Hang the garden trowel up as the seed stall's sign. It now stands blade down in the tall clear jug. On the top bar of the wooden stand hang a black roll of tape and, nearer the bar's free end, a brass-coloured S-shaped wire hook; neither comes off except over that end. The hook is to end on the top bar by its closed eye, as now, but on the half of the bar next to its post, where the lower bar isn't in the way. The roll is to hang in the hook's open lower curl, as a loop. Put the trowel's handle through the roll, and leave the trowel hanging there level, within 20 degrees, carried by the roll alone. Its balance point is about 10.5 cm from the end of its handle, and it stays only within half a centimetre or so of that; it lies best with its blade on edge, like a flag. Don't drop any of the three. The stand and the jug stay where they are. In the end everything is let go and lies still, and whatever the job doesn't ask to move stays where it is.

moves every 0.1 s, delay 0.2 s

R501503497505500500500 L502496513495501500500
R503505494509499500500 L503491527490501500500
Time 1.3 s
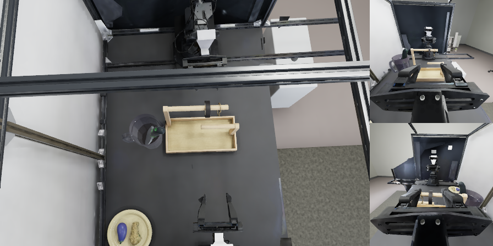C577 R524718326506492401400497494063 L530717244502506600600498498063

R504504492512499500493 L505487537488502499489
R505503491513499500493 L506485541488502499489
R505503492513499499500 L507486542487502499494
R503501494509499500500 L506489530491502499500
R503500495509499500495 L507490530492502500493
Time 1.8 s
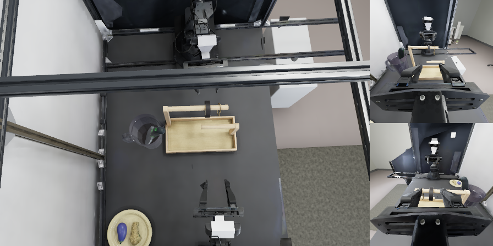C577 R525722324507509401400498493057 L530716257503524597600497498053

R503500496510500500495 L507491535491502500493
R503501496512499500500 L508491541489502500500
R503499496508499501500 L507491528493501500500
R503499497509500501495 L508494528492501500493
R502499498510500501495 L508496534490501500493
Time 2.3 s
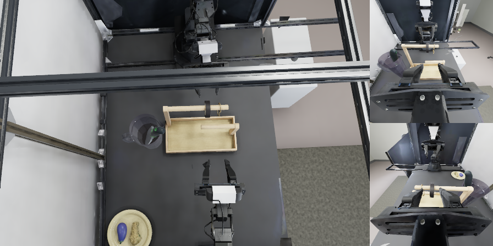C577 R525725323507526404400500493052 L531716272504541591600496497046

R502501499512500501500 L508497540489501500495
R501498499508500501500 L507494527494501500500
R501498500508500501495 L507497526493501500493
R501497501510501500495 L508500531491501500493
R501499502512502500500 L509502536489501500500
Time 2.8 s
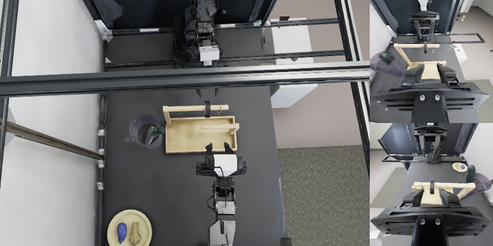C577 R526727323506540409400499493048 L533719284504555584600496498039

R500498504512502501495 L509505536489500500492
R500497504511501501495 L509505532490500500493
R499496503509501501500 L508503526492500501500
R500496502507501501500 L507500521494500501500
R501495501505501500500 L507495515
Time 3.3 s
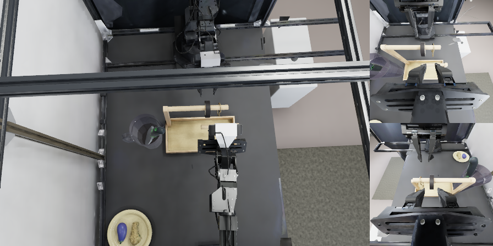C577 R525729325503557418400499496040 L534727299503570571600496499026

R501495501504500500500 L506492512499500500495
R500494501503500500500 L506491510499500500495
R500494501502500500500 L506491509499500500500
R500494500502501501500 L507491508
R500493500 L506489507501500500500
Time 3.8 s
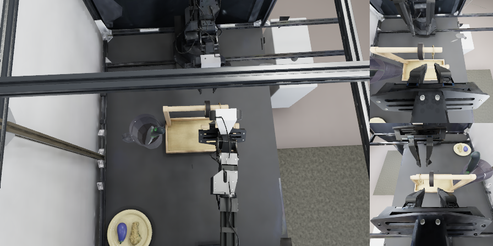C577 R525730327501565424400499497039 L535732306502578563600497501022

R500493500501500500500 L506489507501500500500
R500493500501500500500 L506489507500500500500
R500494500 L506488506
R500494499 L505486503
R500493498 L506483502504501500500
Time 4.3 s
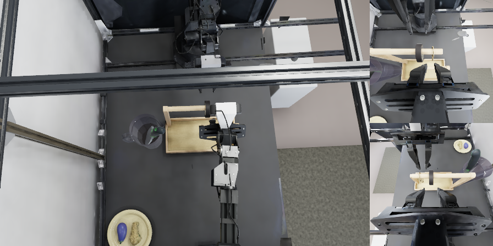C577 R525730328500569427400499498039 L535736309501581559600497502022

R500494498 L506483501504501500500
R500494498 L506483501504501500500
R500495498 L505483501504501500500
R500497499 L504485501503500500500
R500497499 L503486500
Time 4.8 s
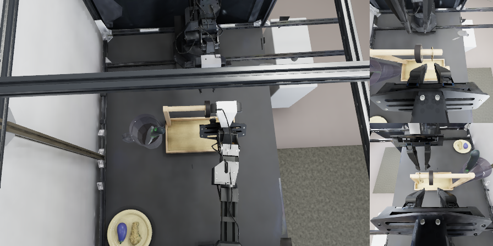C577 R525729328500568427400499498039 L536736309501581558600497501022

L500489499
L500493499
L499495499
L499498499
hold
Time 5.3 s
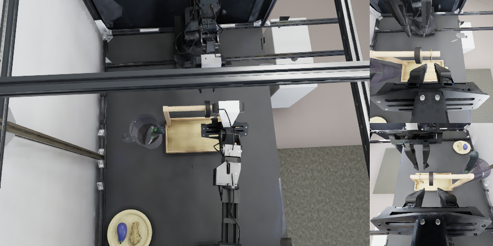C577 R525728328500568427400499498039 L536733310501580560600497501022

hold
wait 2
R500504495 L500505504
R501508489 L501510508
R501514484501500500495 L502517513
R501519482501501500495 L502524516
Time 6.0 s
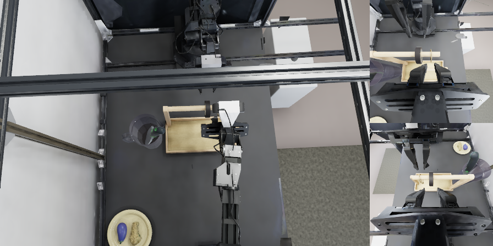C577 R525728327500568426400499498039 L536732309501580561600497501022

R499519485501501500495 L502525515
R498517489 L502522513
R498512496 L501517508
R498509500 L501512505
R498506502 L501509503
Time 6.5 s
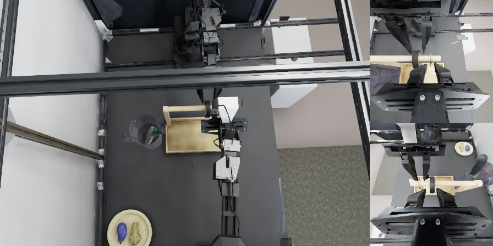C577 R526733320501567426400498498033 L537736314501579561600497501022

R497506503 L501510503
R497506503 L501510502
R497505502 L501510502
R498504502501500500475 L501508501499501500478
R499503502501500500475 L501505501499501500478
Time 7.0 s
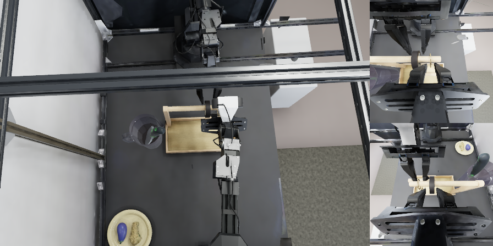C577 R526734319500568426400498498033 L537737315501579561600497501022

R500501501500500500487 L500502500500500500491
R500501501500500500495 L500503500
R500500500500500500495 L500503500
R500500500500500500494 L500503499
R501495500 L501500499
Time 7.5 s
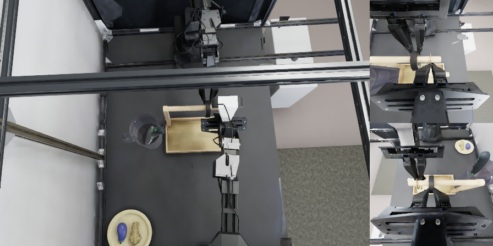C577 R525735320500568427400499498014 L537738316501579561600497501002

R502490500 L502497499
R513490500 L513496499
R524489499 L525495500
R535490499 L537495500
R537491499 L541495501
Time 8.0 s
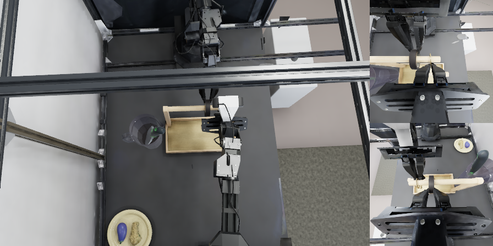C577 R527734321499569428400499501014 L538738315501580561600497502002

R534493499 L533486491501505501498
R532493498 L523476481501508501498
R524492498 L512472481501506500498
R522491496498497501490 L505466476502507499498
R522489494496497500490 L503465471502509499498
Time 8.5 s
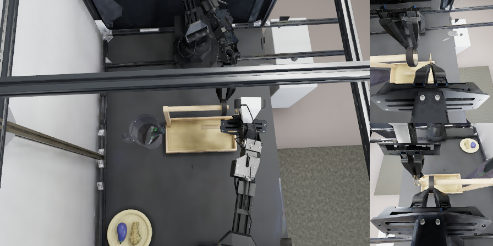C577 R539734321499569428400499500014 L553738313504581559600498496002

R524488494495496499490 L504462468502510499498
R524482488492492498490 L502462468502512499498
R522475482489488496490 L502461469501516499498
R515477484490490496490 L498470477501512499498
R513476482489489495490 L495473482501513498498
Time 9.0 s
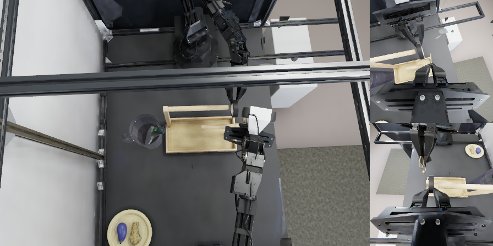C577 R548732319503567425400499495014 L557726302513580558598498480002

R516473479487487495490 L496472483501517498498
R518469476485485494490 L496469485501520498498
R518469476485485493490 L496466487502520498498
R516468475485486492490 L496468488502520498498
R514471476486487491490 L497469488502521498498
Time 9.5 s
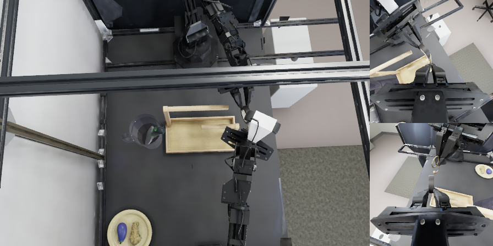C577 R557723311526552419405500470014 L558716293530581550587498451002

R509476482490492491490 L498479492501513498498
R505478483492494491490 L498485495500510498498
R502480483492494492490 L499487496500511498498
R501481483493494492490 L498486496501511499498
R500482485495495492490 L496489496500509499498
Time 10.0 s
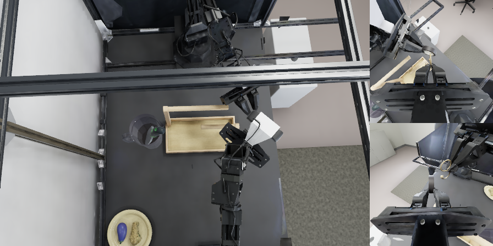C577 R562717303544538418412499452014 L558707289542580543574498432002

R501485491496497493490 L498492497500505499498
R501487493497497495490 L498492498500504498498
R500487493496497496490 L499492498501505499498
R499487492496496497490 L497492498501505499498
R498487491496496496490 L498491498501505499498
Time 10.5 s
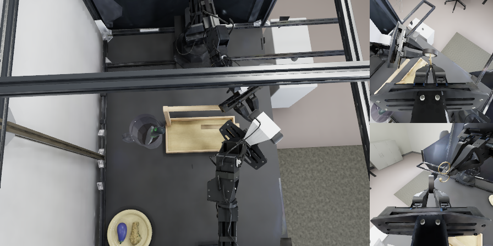C577 R562714298552529420416500445014 L558704287547580537564497424002

R499487492496496496490 L497492498500505499498
R500488495496498497490 L498494499500503499498
R501489497497499497490 L498496500
R502489499498499498490 L498496500
R501490499 L498497500
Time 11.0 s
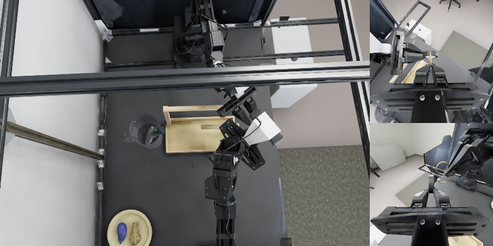C577 R561713295557524422419500441014 L557702286550580533558497419002

R501490499 L498497500
R500490499 L498498500
R500493500 L499498500
R500495500
R500496500
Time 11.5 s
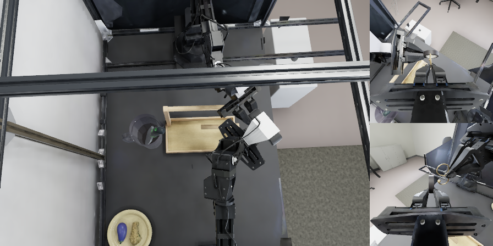C577 R561711295558523422420500441014 L557701286550580533558497419002

R500497501
R500498501
hold
hold
hold
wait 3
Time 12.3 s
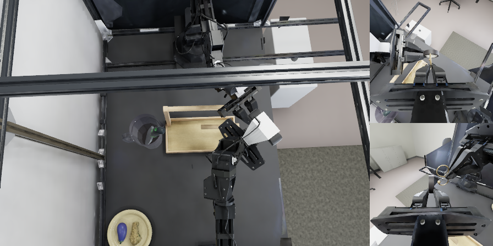C577 R561710295558522422420500441014 L557701286551580533558497419002

R498500499503500497490
R497500499505500493490
R492500497508500489490
R490501495510500487490
R489502492508500490490
R489504491505500494490
R490507490502500498490
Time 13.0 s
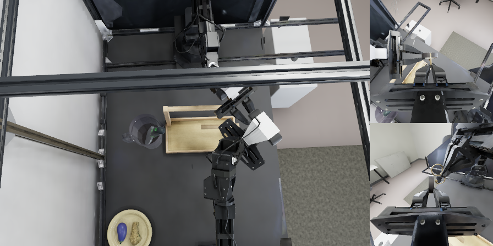C577 R559710294561522424421517442014 L557701286551580533558497419002

R490507490
R493505493
R495505494497500504490
R497507495495500507490
R497509495494500508490
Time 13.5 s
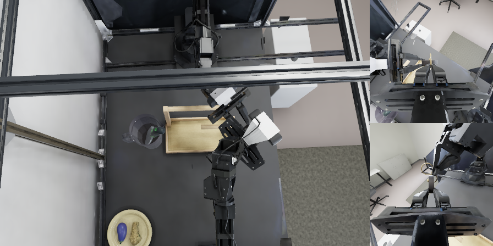C577 R554711291561522424421522443014 L557701286551580533558497419002

R498510497496500506490
R499513499497499507490
R500514499496499509490
R500512499497500506490
R501511500
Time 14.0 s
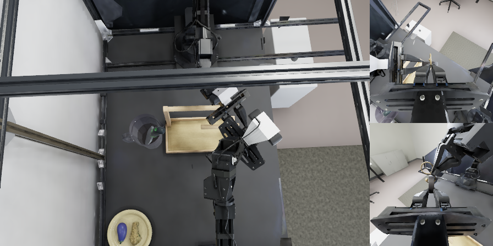C577 R553712290559521422419506441014 L557701286551580533558497419002

R502509501
R503508501
R503507501
R503507501
R503506501
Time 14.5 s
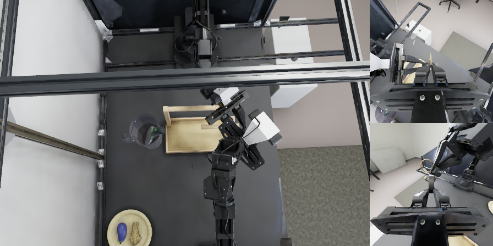C577 R552713289558521421419502442014 L557701286550580533558497419002

R502505501
R501504500
R501503500
R500502500
R499502499
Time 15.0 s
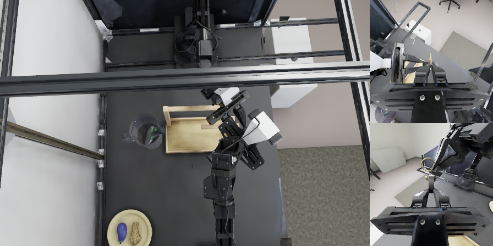C577 R553715290558521421419502441014 L557701286550580533558497419002

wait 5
R500502500
R500504500
R500503500500500500525
R500503500501500500525
R500500501500500500518
R500496501
R500495501
R500495501
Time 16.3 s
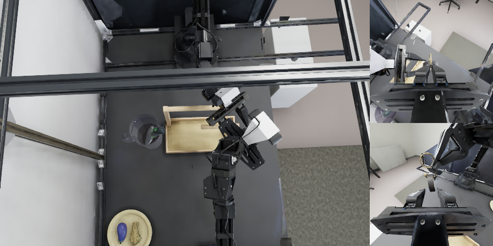C577 R553717289558523422419502441037 L557701286551579533558497419002

R500495501
R495493508
R489491515
R476490518502498502500
R467489518504496506500
R470492512503497506500
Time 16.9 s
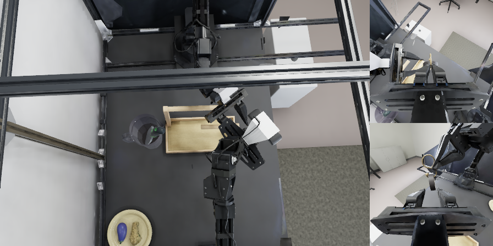C577 R551715292559523422420502440037 L557701286551580533558497419002

R469490507503495509506 L499504504500497500498
R467488503505493511506 L499507507500493500498
R467490501506493510500 L499510508500492500498
R463492500506493511505 L500513510500489500498
R462492500507492512500 L501516513500485500498
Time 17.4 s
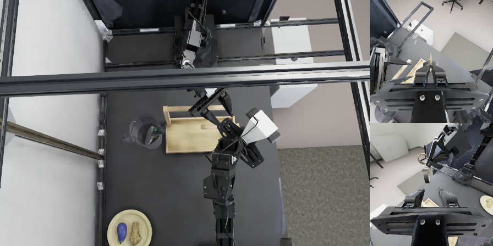C577 R537712297561535429425498434042 L556702288549579536562497422002

R465492500506494511500 L502516512500486500498
R463494499507494511500 L502516513500486500498
R461496500507493512500 L501518514500485500498
R463497500506493511500 L500516513500487501498
R462500499506494510505 L500516512500487501498
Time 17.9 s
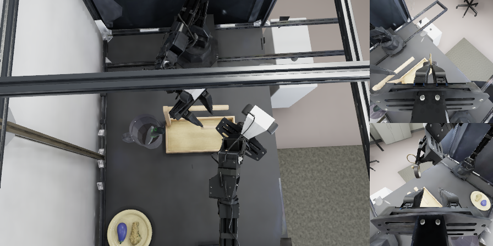C577 R521710298561553441434493425047 L555708294540579546578497437002

R460502499506493511505 L500518513499486500498
R460503499506493511500 L500519514499486501498
R459506499506493511500 L500522515499486501498
R459509498505493511500 L500527516498486501498
R461511498505494510500 L500528516498486501498
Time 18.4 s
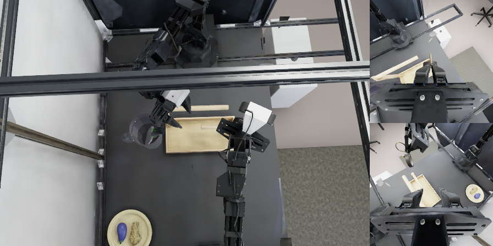C577 R504711298557568454444492418051 L554712300529578555590497457002

R461512498505494510500 L498529516498486501498
R461513498505494510500 L497532517499486502498
R462514499505495510500 L497533517498486502498
R467511499503496508500 L498534516498488502498
R475508499502496506500 L497533514498490502498
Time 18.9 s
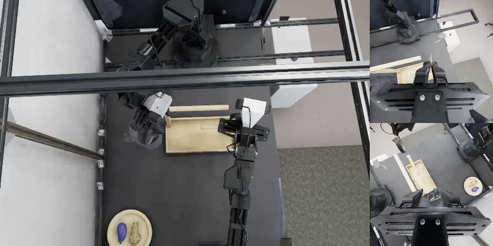C577 R488718297551579467454492412051 L553720307516578560598496479002

R480504499502497505500 L497530512499492502498
R484502500501498505500 L497526510499493502498
R488500500500499504500 L499521507499496502498
R493498500 L500520505498497502498
R496496500 L500519504498498501498
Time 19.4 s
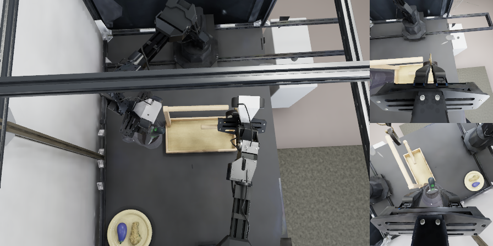C577 R479722297546584473459493409051 L551728313507579562600496494002

R498496501 L499518504498498501498
R498496500 L500517504499498501498
R498496501 L499517503499497502498
R498496501 L499517503499497502498
R499497500 L500516502
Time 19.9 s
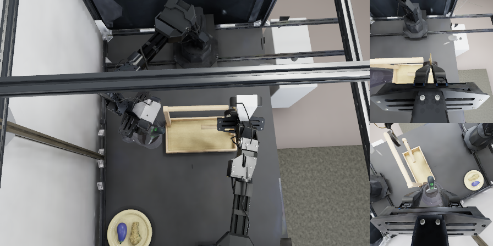C577 R477722297545585473459493409051 L550733315504579562600496499002

R500497500 L501513502
R500498500 L501511501
L501509500
L501509500
L501509500
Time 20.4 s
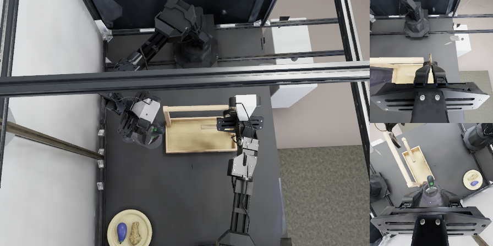C577 R477722297545585473459492409051 L549735316502579562600497501002

L502507500
L501504500
L500502499
hold
hold
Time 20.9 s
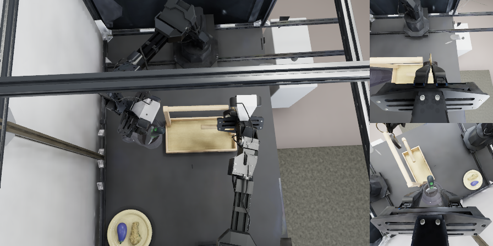C577 R477722297545585472459492409051 L550736316502579561600498501002

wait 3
R505509498 L496499500
R509517496500502500500 L493500499
R512523494 L489500499
R513521493 L486497499
R512519494500500500500 L484495499
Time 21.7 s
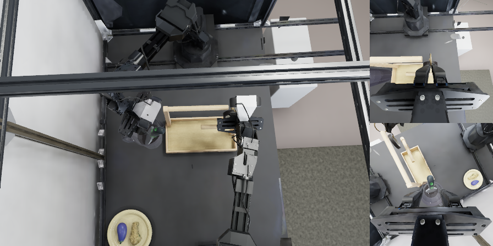C577 R477724297544585471458491410051 L550737315502580561600498500002

R511516495 L485494499
R509512496 L489492499
R509510496500499500495 L491491499
R509510496501499499495 L490490499
R509510496 L489490499
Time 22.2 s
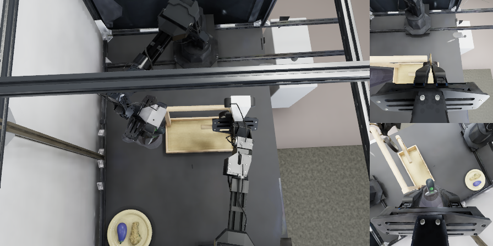C577 R480731295543585470456491411051 L546740315502580559600498500002

R509510496 L489489499
R508510496 L490489499
R507508497 L492488499
R506506498 L493488498
R506505498 L494487498
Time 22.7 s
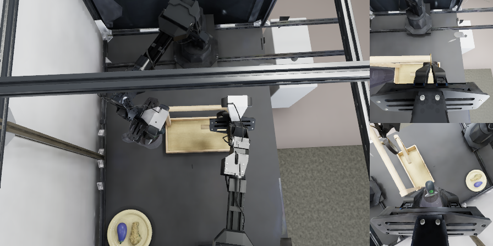C577 R482733294543585470456491411047 L544740315502581559600498500002

R505504499 L494487499
R505504499 L494491499
R504504498 L496495500
R502503499 L499498500
R501503499 L502499500
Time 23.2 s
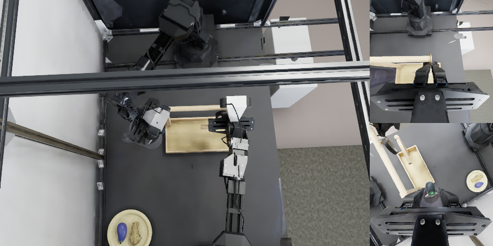C577 R483734294544585470456491410047 L542738315502580561600498501002

L502499500
L502499500
L502499500
L502499500
hold
hold
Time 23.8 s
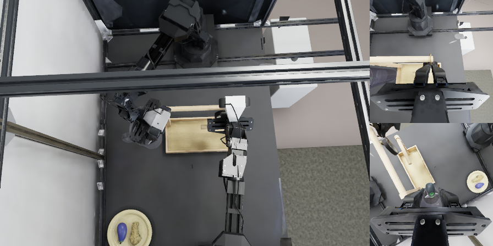C577 R483735293544585471457492410047 L542737315501580561600498501002

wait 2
R500499500500500500463
R500499500500500500463
R500499500500500500477
R500499500500500501486
R500499500500500501486
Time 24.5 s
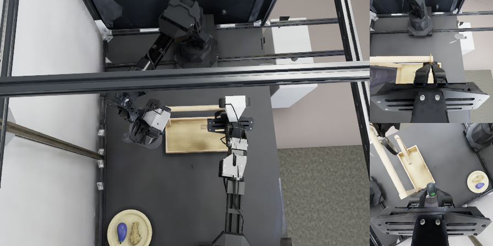C577 R483735293544585471457492410026 L542737315501580561600498501002

R500499500500500501486
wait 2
R500488501498500500490 L493499500
R499478503497500499490 L486499500
R498465504496500499490 L476498499
R497455506494500499490 L467499499
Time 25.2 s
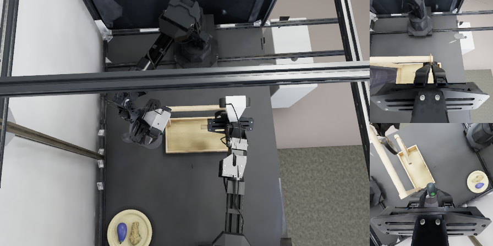C577 R483734293544585471458492410026 L542737315502580561600498500002

R495459506494501500490 L470500498
R494458508494501500490 L469502498
R495455509494501499490 L468503498
R496459509495501499490 L472503497
R497460512493500499490 L469503497
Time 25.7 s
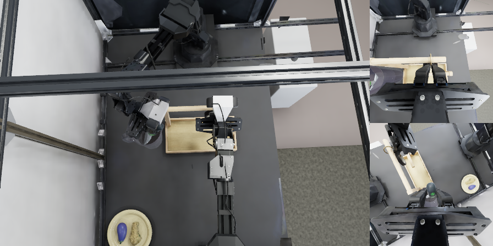C577 R483720294546583468459488409026 L531736315502579561600498499002

R499458515492500499490 L470503497
R499460516492500499490 L472504497
R500460520490500499490 L470504497
R502459524489499498490 L470504498
R503461525489499498490 L471503498
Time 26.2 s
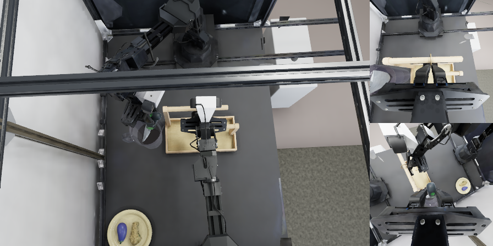C577 R483706299548579462460481410026 L519736314502579561600499499002

R503463526489499498490 L473503499
R504464526488499497490 L475504500
R504467526489498497490 L479505501
R500470518486497496490 L486505502
R498471511483497495490 L491505503
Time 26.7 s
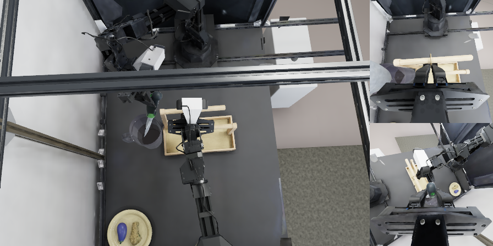C577 R484691307551572452462469413026 L510735313502579561600499499002

R491482494481497494490 L494508503
R486492480480497494490 L494509503
R483500469479496494490 L494509502
R480505465480497493490 L494509502
R478506464480497492490 L494509502
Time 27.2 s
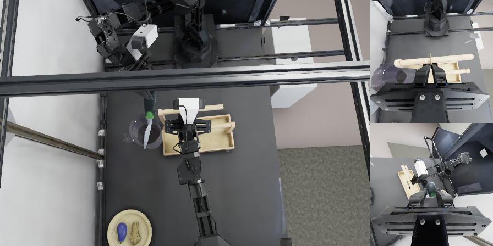C577 R483681307559553438466447422026 L508735313502579561600498499002

R478506464480497492490 L494510501
R480505469483498493490 L494510501499498499528
R483504474486498493490 L494510501499498499528
R489501485491499495490 L495510500498498499520
R494497494495500497490 L499508500
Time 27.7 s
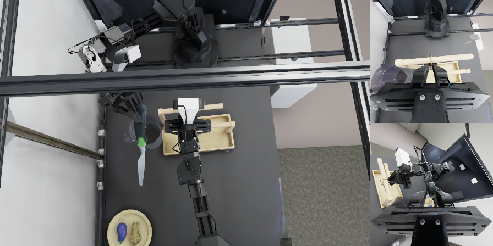C577 R476684292567529431466429438026 L507735314501578562600499500017

R497495499 L501499494
R497496500 L502489488
R497497500 L501478478500501499500
R497496500 L499465471
R498497500 L498468475503500500500
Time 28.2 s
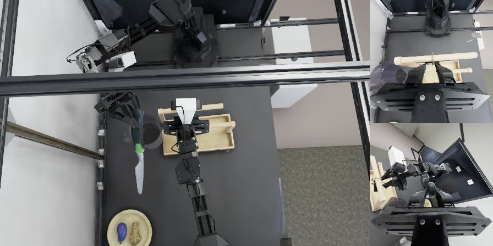C577 R475684289568523430465427441026 L506737312502580560600497501029

R498499501 L497471473504501500500
R498500501 L496473469504501501500
R498500501 L495472467505501500500
L494471465505501500506
L494472464505501500506
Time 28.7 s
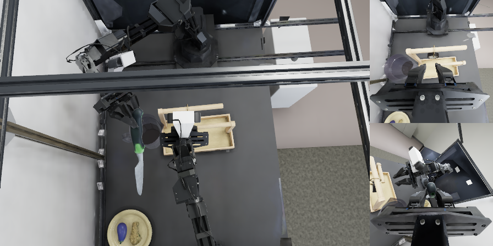C577 R474683289568522430464427442026 L505726300503578563600497500029

L496474466504501499500
L496475466504501499500
L495476465504502499500
L495477467504502500500
L495477467504501499506
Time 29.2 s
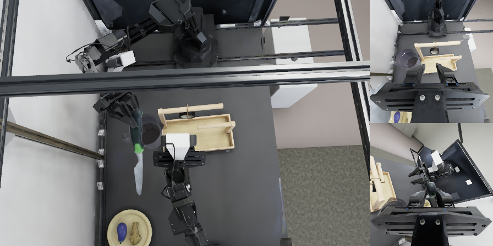C577 R474683289568522430464426442026 L502715287504574567600496499034

L496478466503501499506
L496478467503501499500
L493479468504502499500
L492479468505502499500
L491481469504502498500
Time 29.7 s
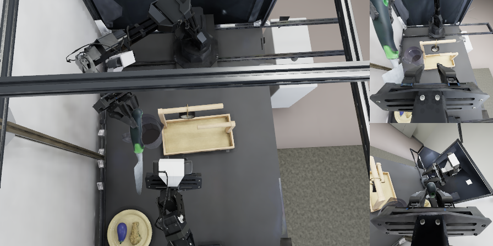C577 R474684289568522430464427442026 L498703271505569572600497497039

L484483474506502498505
L477484477507503498505
L474487480508502497500
L471490490509502497500
L472494499509503497500
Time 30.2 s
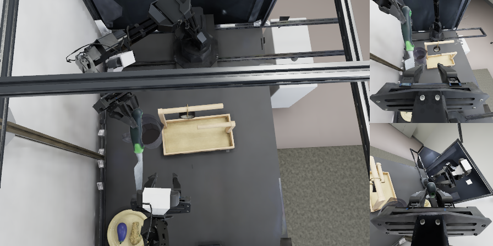C577 R474684289568522430464427442026 L491694258507562578600497493044

L473498504507503497500
L476499505506503497500
L484499504505503498500
L486500504504502499500
L488499505503502499500
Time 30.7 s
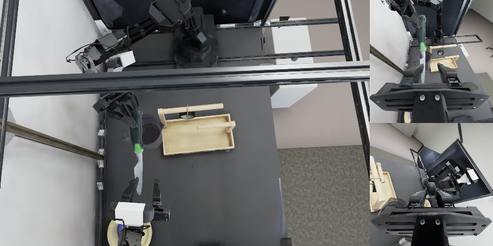C577 R474684289568522430464427442025 L479692256511553584599495490044

L488500505503502498500
L490500504503502498500
L490500503503501499500
L492499503503501499500
L492499504
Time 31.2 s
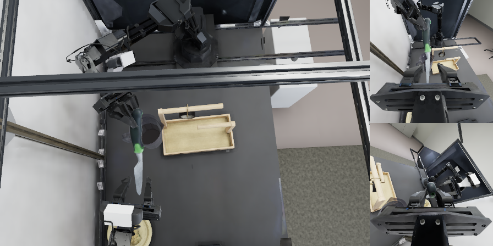C577 R474684289568522430464427442025 L474692257512549586599495489044

L493500504
L496500503
L498500503
L499500503
L500499502
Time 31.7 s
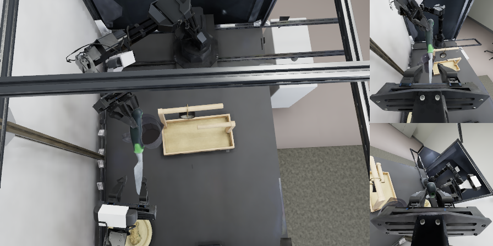C577 R474684289568522430464427442025 L472691257512547587599495489044

L500500502
L500500502
L499500502
hold
hold
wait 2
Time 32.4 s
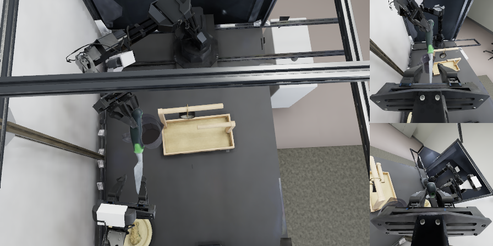C577 R474684289568522430464427442025 L471691258513547587599494488044

hold
L502505508
L504510515501499499500
L507517526
L510524532500498498500
L509523532
L507520529
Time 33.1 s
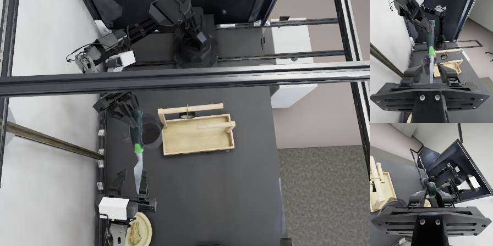C577 R474684289568522430464427442025 L471693262512545588599495490044

L504518523
L504515519
L504509511
L503506505
L503503501
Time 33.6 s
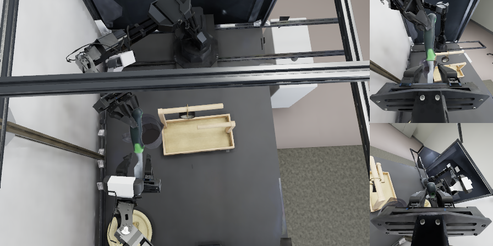C577 R474684289568522430464427442025 L473700274511545589599494491044

L502503501
L502503501499500499460
L502503501499500499460
L503502501500500500470
L502501501500500500485
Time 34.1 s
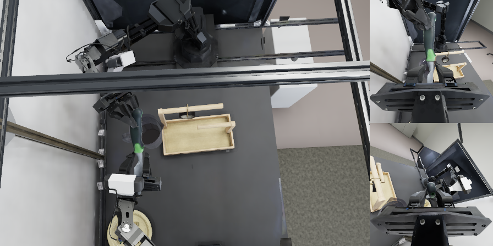C577 R474684289568522430464427442025 L473701275511545588599494491023

L502501500500500500485
L502501500500501500485
R500499499500500500522 L502501500
R500500499500500500522 L502501500
R500500500500500500515
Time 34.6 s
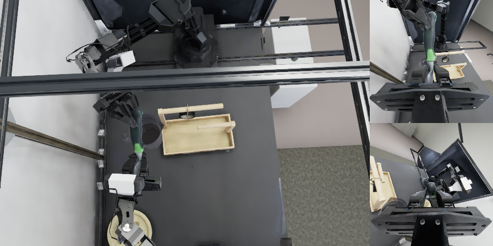C577 R474684289568522430464427442028 L473701275511546588599494491015

L500498500
L498498499
L498498499
L498498499
R493496510 L499498499
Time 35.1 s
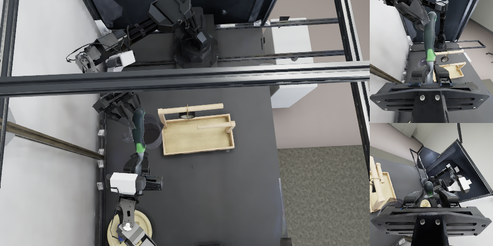C577 R474683289568521430464426443045 L474702275512546588599494490015

R487491520 L499498499
R486497531503505498500 L507508498496498500490
R488506537505510495500 L514517497492497500490
R494509527504508495500 L516515498493498501490
R498516520505508494500 L522516498491499502490
R501522518506510492500 L525522496488498502490
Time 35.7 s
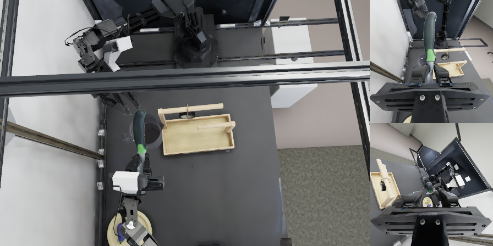C577 R471682299564522427459429443045 L476706275510551586599492493015

R502524520506511492500 L528526495487497502490
R501526521506512492500 L529528495486498502490
R502528520507512491500 L528528495486497503490
R501528519507511491500 L527528495487497503490
R501530517507511491496 L527528496487498503490
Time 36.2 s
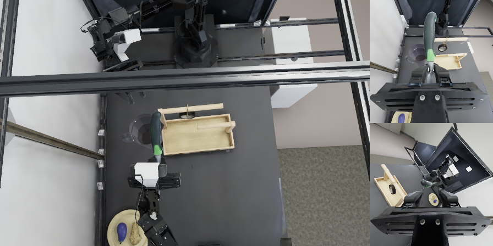C577 R473688307556522420446436445045 L485716274508564576600491497015

R501532516507512491500 L527528496488498503490
R501532515507512491500 L526528496488498503490
R502534513507512490500 L526528497489498503490
R502537512507512489500 L526529498489498503490
R502537510507512490500 L525530499489498503490
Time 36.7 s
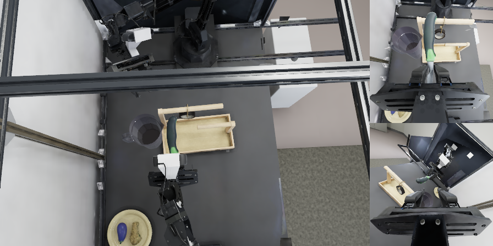C577 R475700316543524413430447451042 L498732272504580560600492504015

R502539508507511490500 L525533500489499503490
R502541507507512490500 L525535501489499502490
R502541506507512489500 L525534501490499502490
R503544504507512489495 L521530501491500503490
R504547502507512489495 L518527500492500503490
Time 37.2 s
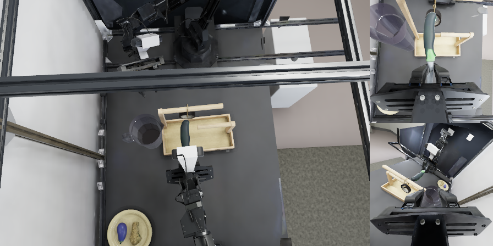C577 R478713320530528409418459461042 L510745272502588547599493509015

R505544500507511489500 L515522500494500502490
R507545499507510489500 L508514500496500502490
R508547498507511489500 L502507500
R508545499507510490500 L499504500
R508545499507510489500 L499502500
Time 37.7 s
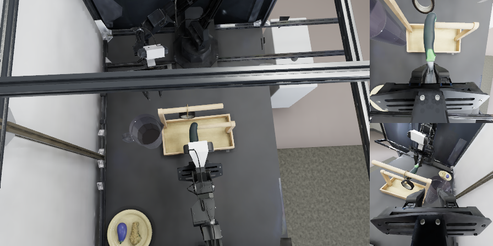C577 R480730322516533407408472474038 L517753272501592539599495510015

R508547499507511489500 L499503500
R508545499507511489500 L500502500
R509548499507510490500
R509551499507510490500
R508546499507508491500
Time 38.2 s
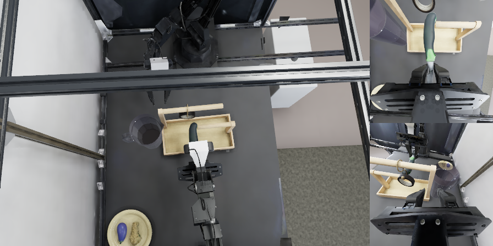C577 R482746321504539408402484489038 L517754272499593538599496510015

R507542498506507491500
R506538498506506492500
R507535498505504493500
R507531499505503494500
R506525500504502495500
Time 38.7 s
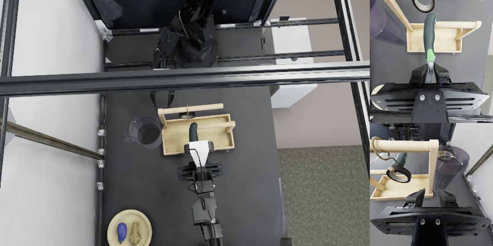C577 R483759320496543410400492501038 L517754272499593538599497510015

R506522500504502495500
R506521500504501496500
R506520500504500496500
R507520501503500496500
R507520501503500497500
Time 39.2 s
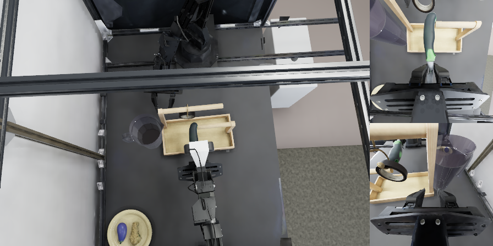C577 R484765319493546411400496506038 L517754272499593538599497510015

R508519501503500496500
R508517501503500496500
R506515502503500497500
R506513502503499498500
R506511503503498498500
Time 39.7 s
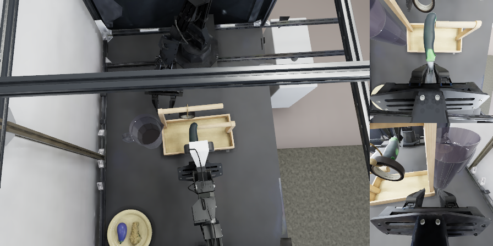C577 R484768318492546412400498508038 L517754272499593538599497510015

R507511503503498498500
R507511503503498498500
R506511502503498498500
R505508502
R504505501
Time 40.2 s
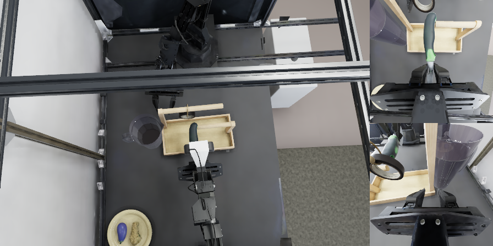C577 R484770319492548412400498508038 L517754272499593538599497510015

R503503501
R502502500
hold
hold
hold
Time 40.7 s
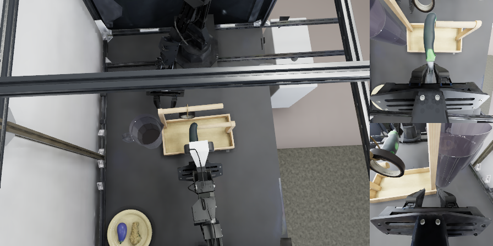C577 R486772319494549413400500507038 L517754272499593538599497510015

hold
R499503496
R498506492
R498509485
R496510480
R495509481
R495507483
R495503489
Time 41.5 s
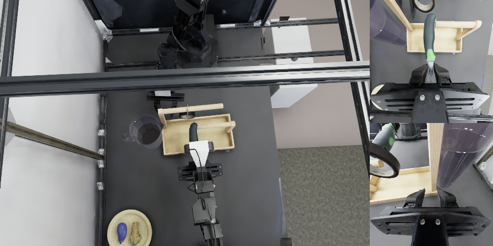C577 R486776315495550414400500506038 L517754272499593538599497510015

R497499493
R501497497
R504496499
R509497501
R513496503
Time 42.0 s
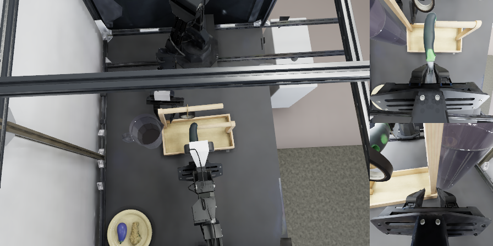C577 R485778312494550414400500507038 L517754272499593538599497510015

R513496504
R512497503
R508498502
R504497501
R501498501
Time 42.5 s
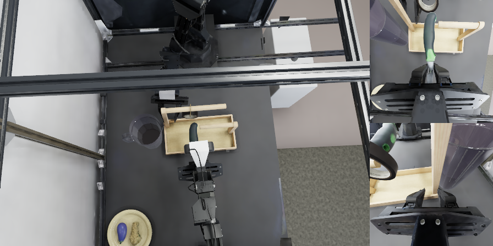C577 R490778313494550413400500507038 L517754272499593538599497510015

R502497501
R499496503
R496494506
R494486517
R493479528
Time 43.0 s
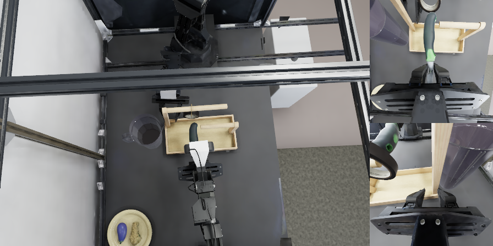C577 R491778313494549413400500506038 L517754272499593538599497510015

R491467526
R490459521
R490454515
R487449509500500504500
R486447507500500504500
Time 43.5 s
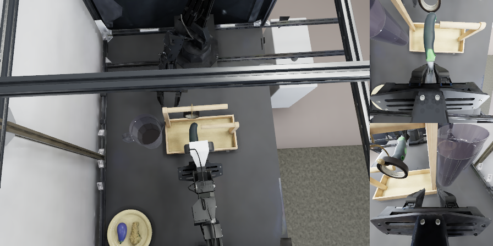C577 R490767322496549413400503507038 L517754272499593538599497510015

R486446507500500504500
R486453506500500504500
R487460504500500503500
R489475502
R491486500
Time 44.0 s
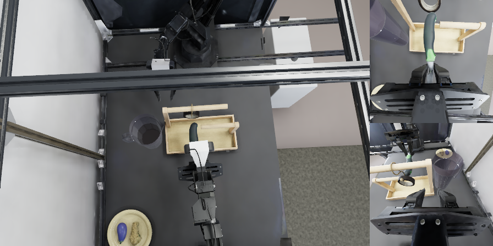C577 R487747326496550413400502506038 L517754272499593538599497510015

R493493499
R492493499499503501500
R492494499499503501500
R493494499
R494495499
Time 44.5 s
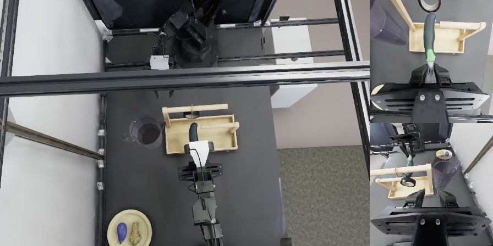C577 R486742326496551414400501505038 L517754272499593538599497510015

R496497499
R497499500
hold
hold
hold
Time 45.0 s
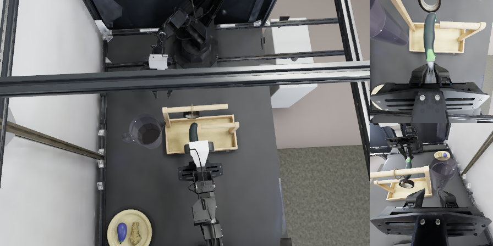C577 R485740326494550413400500507038 L517754272499593538599497510015

hold
L500500503500499501490
L500498505500498502490
L499497512500498503490
L499495517501499503490
L497496525501501502490
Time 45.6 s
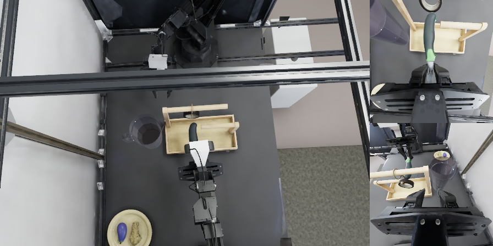C577 R484740326494550413400500507038 L517755273498593537599498512015

L495496531501503501490
L493497534500503501490
L492497535500504500490
L491496536501504500490
L491496535501504500490
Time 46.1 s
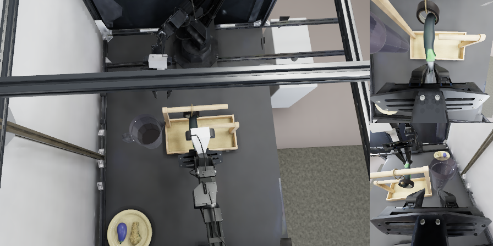C577 R484740326494550413400500507038 L517754284497593537600500508015

L492495525
L493495521501503500490
L493495520501503500490
L492495520502503500490
L492494518
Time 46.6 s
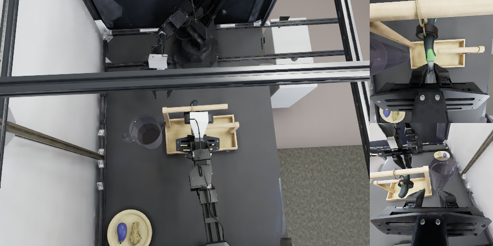C577 R484740326494550413400500507038 L515755296499593537600500501015

L493494513502501500490
L494493511
L494493510501501500490
L494493510
L494493510502501500490
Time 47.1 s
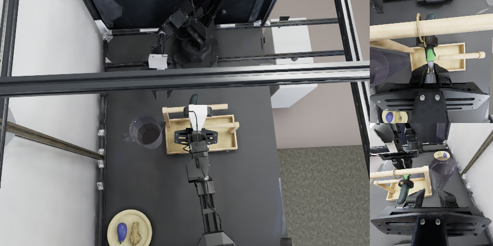C577 R485740326494550413400500507038 L514755301501593537600500498015

L494492511502501500490
L494492509
L495493506
L495493503
L495493502
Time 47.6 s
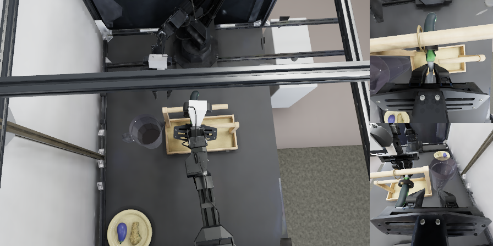C577 R485740326494550413400500507038 L514755304502593536600500496015

L495493502
L495493502
L496494501
L497495501
L499496501
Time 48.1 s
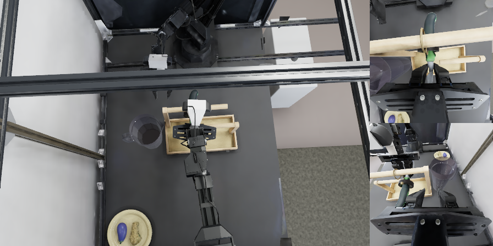C577 R485740326494550413400500507038 L513755305501593537600500496015

L500497500
L500497500
L500497500
L500497500
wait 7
L500500500
L500502500
L500505501
L500508500
L500511499
L500513498
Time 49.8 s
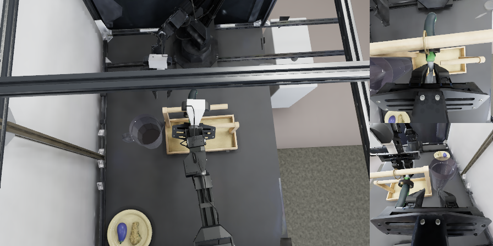C577 R484740326494550413400500507038 L513754306501592538600500496015

L501514497
L501514497
L501513497
L501512498
L501512497
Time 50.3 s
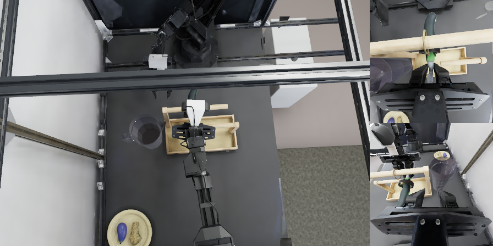C577 R484740326494550413400500507038 L513755306501592540600501496015

L501512497
L501511497
L501511497
L501509498498500500521
L501508499499500500521
L500506499499500500517
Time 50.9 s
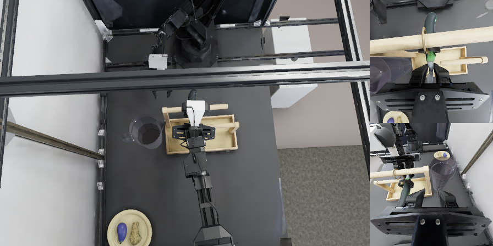C577 R484740326494550413400500507038 L513756306501592539600500496017

L500506499
L500505499
L501504499
L501503499
L500495496
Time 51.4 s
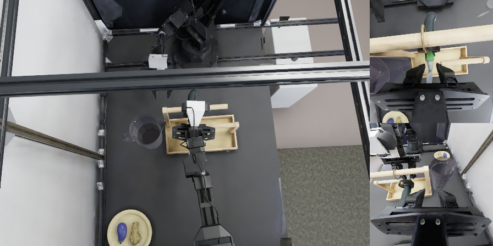C577 R484740326494550413400500507038 L513757306501592539600500496035

L500486493
L501472488
L501458484
L501447480
L500441478
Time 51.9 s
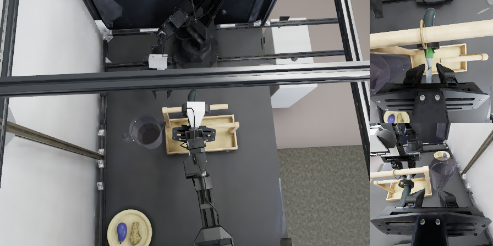C577 R484740326494550413400500507038 L513755303502593536600500496035

L499445480
L498451484503500501500
L498466491503500501500
L498477497504500501500
L498485500503500500500
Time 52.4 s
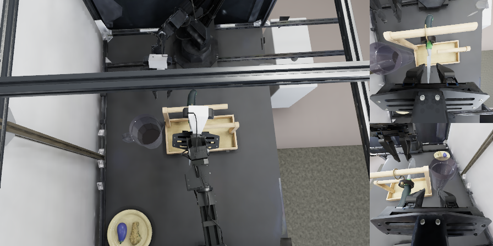C577 R484740326494550413400500507038 L514739295502594535600499496035

L497486501503500500500
L497487501503499501500
L498488501503499501500
L499490501503500500500
L500493501
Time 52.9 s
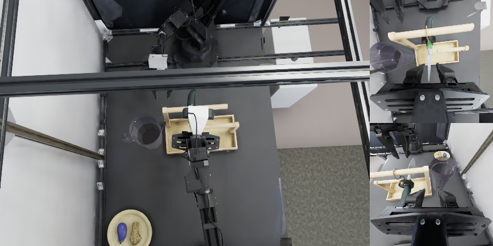C577 R485740326494550413400500507038 L514735294502593536600500496035

L499497501
hold
hold
hold
hold
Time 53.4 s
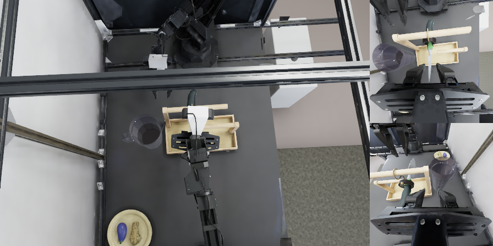C577 R485740326494550413400500507038 L513733294502593538600500496035

hold
hold
hold
hold
hold
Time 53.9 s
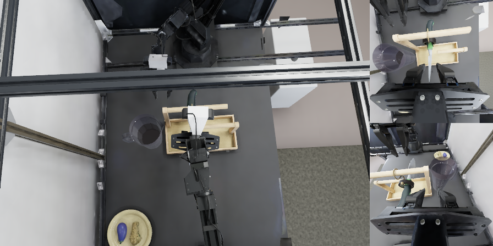C577 R485740326494550413400500507038 L513733294502592538600500496035

hold
hold
hold
hold
hold
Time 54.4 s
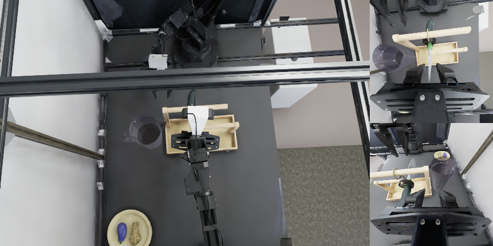C577 R485740326494550413400500507038 L513733294502592538600500496035

done
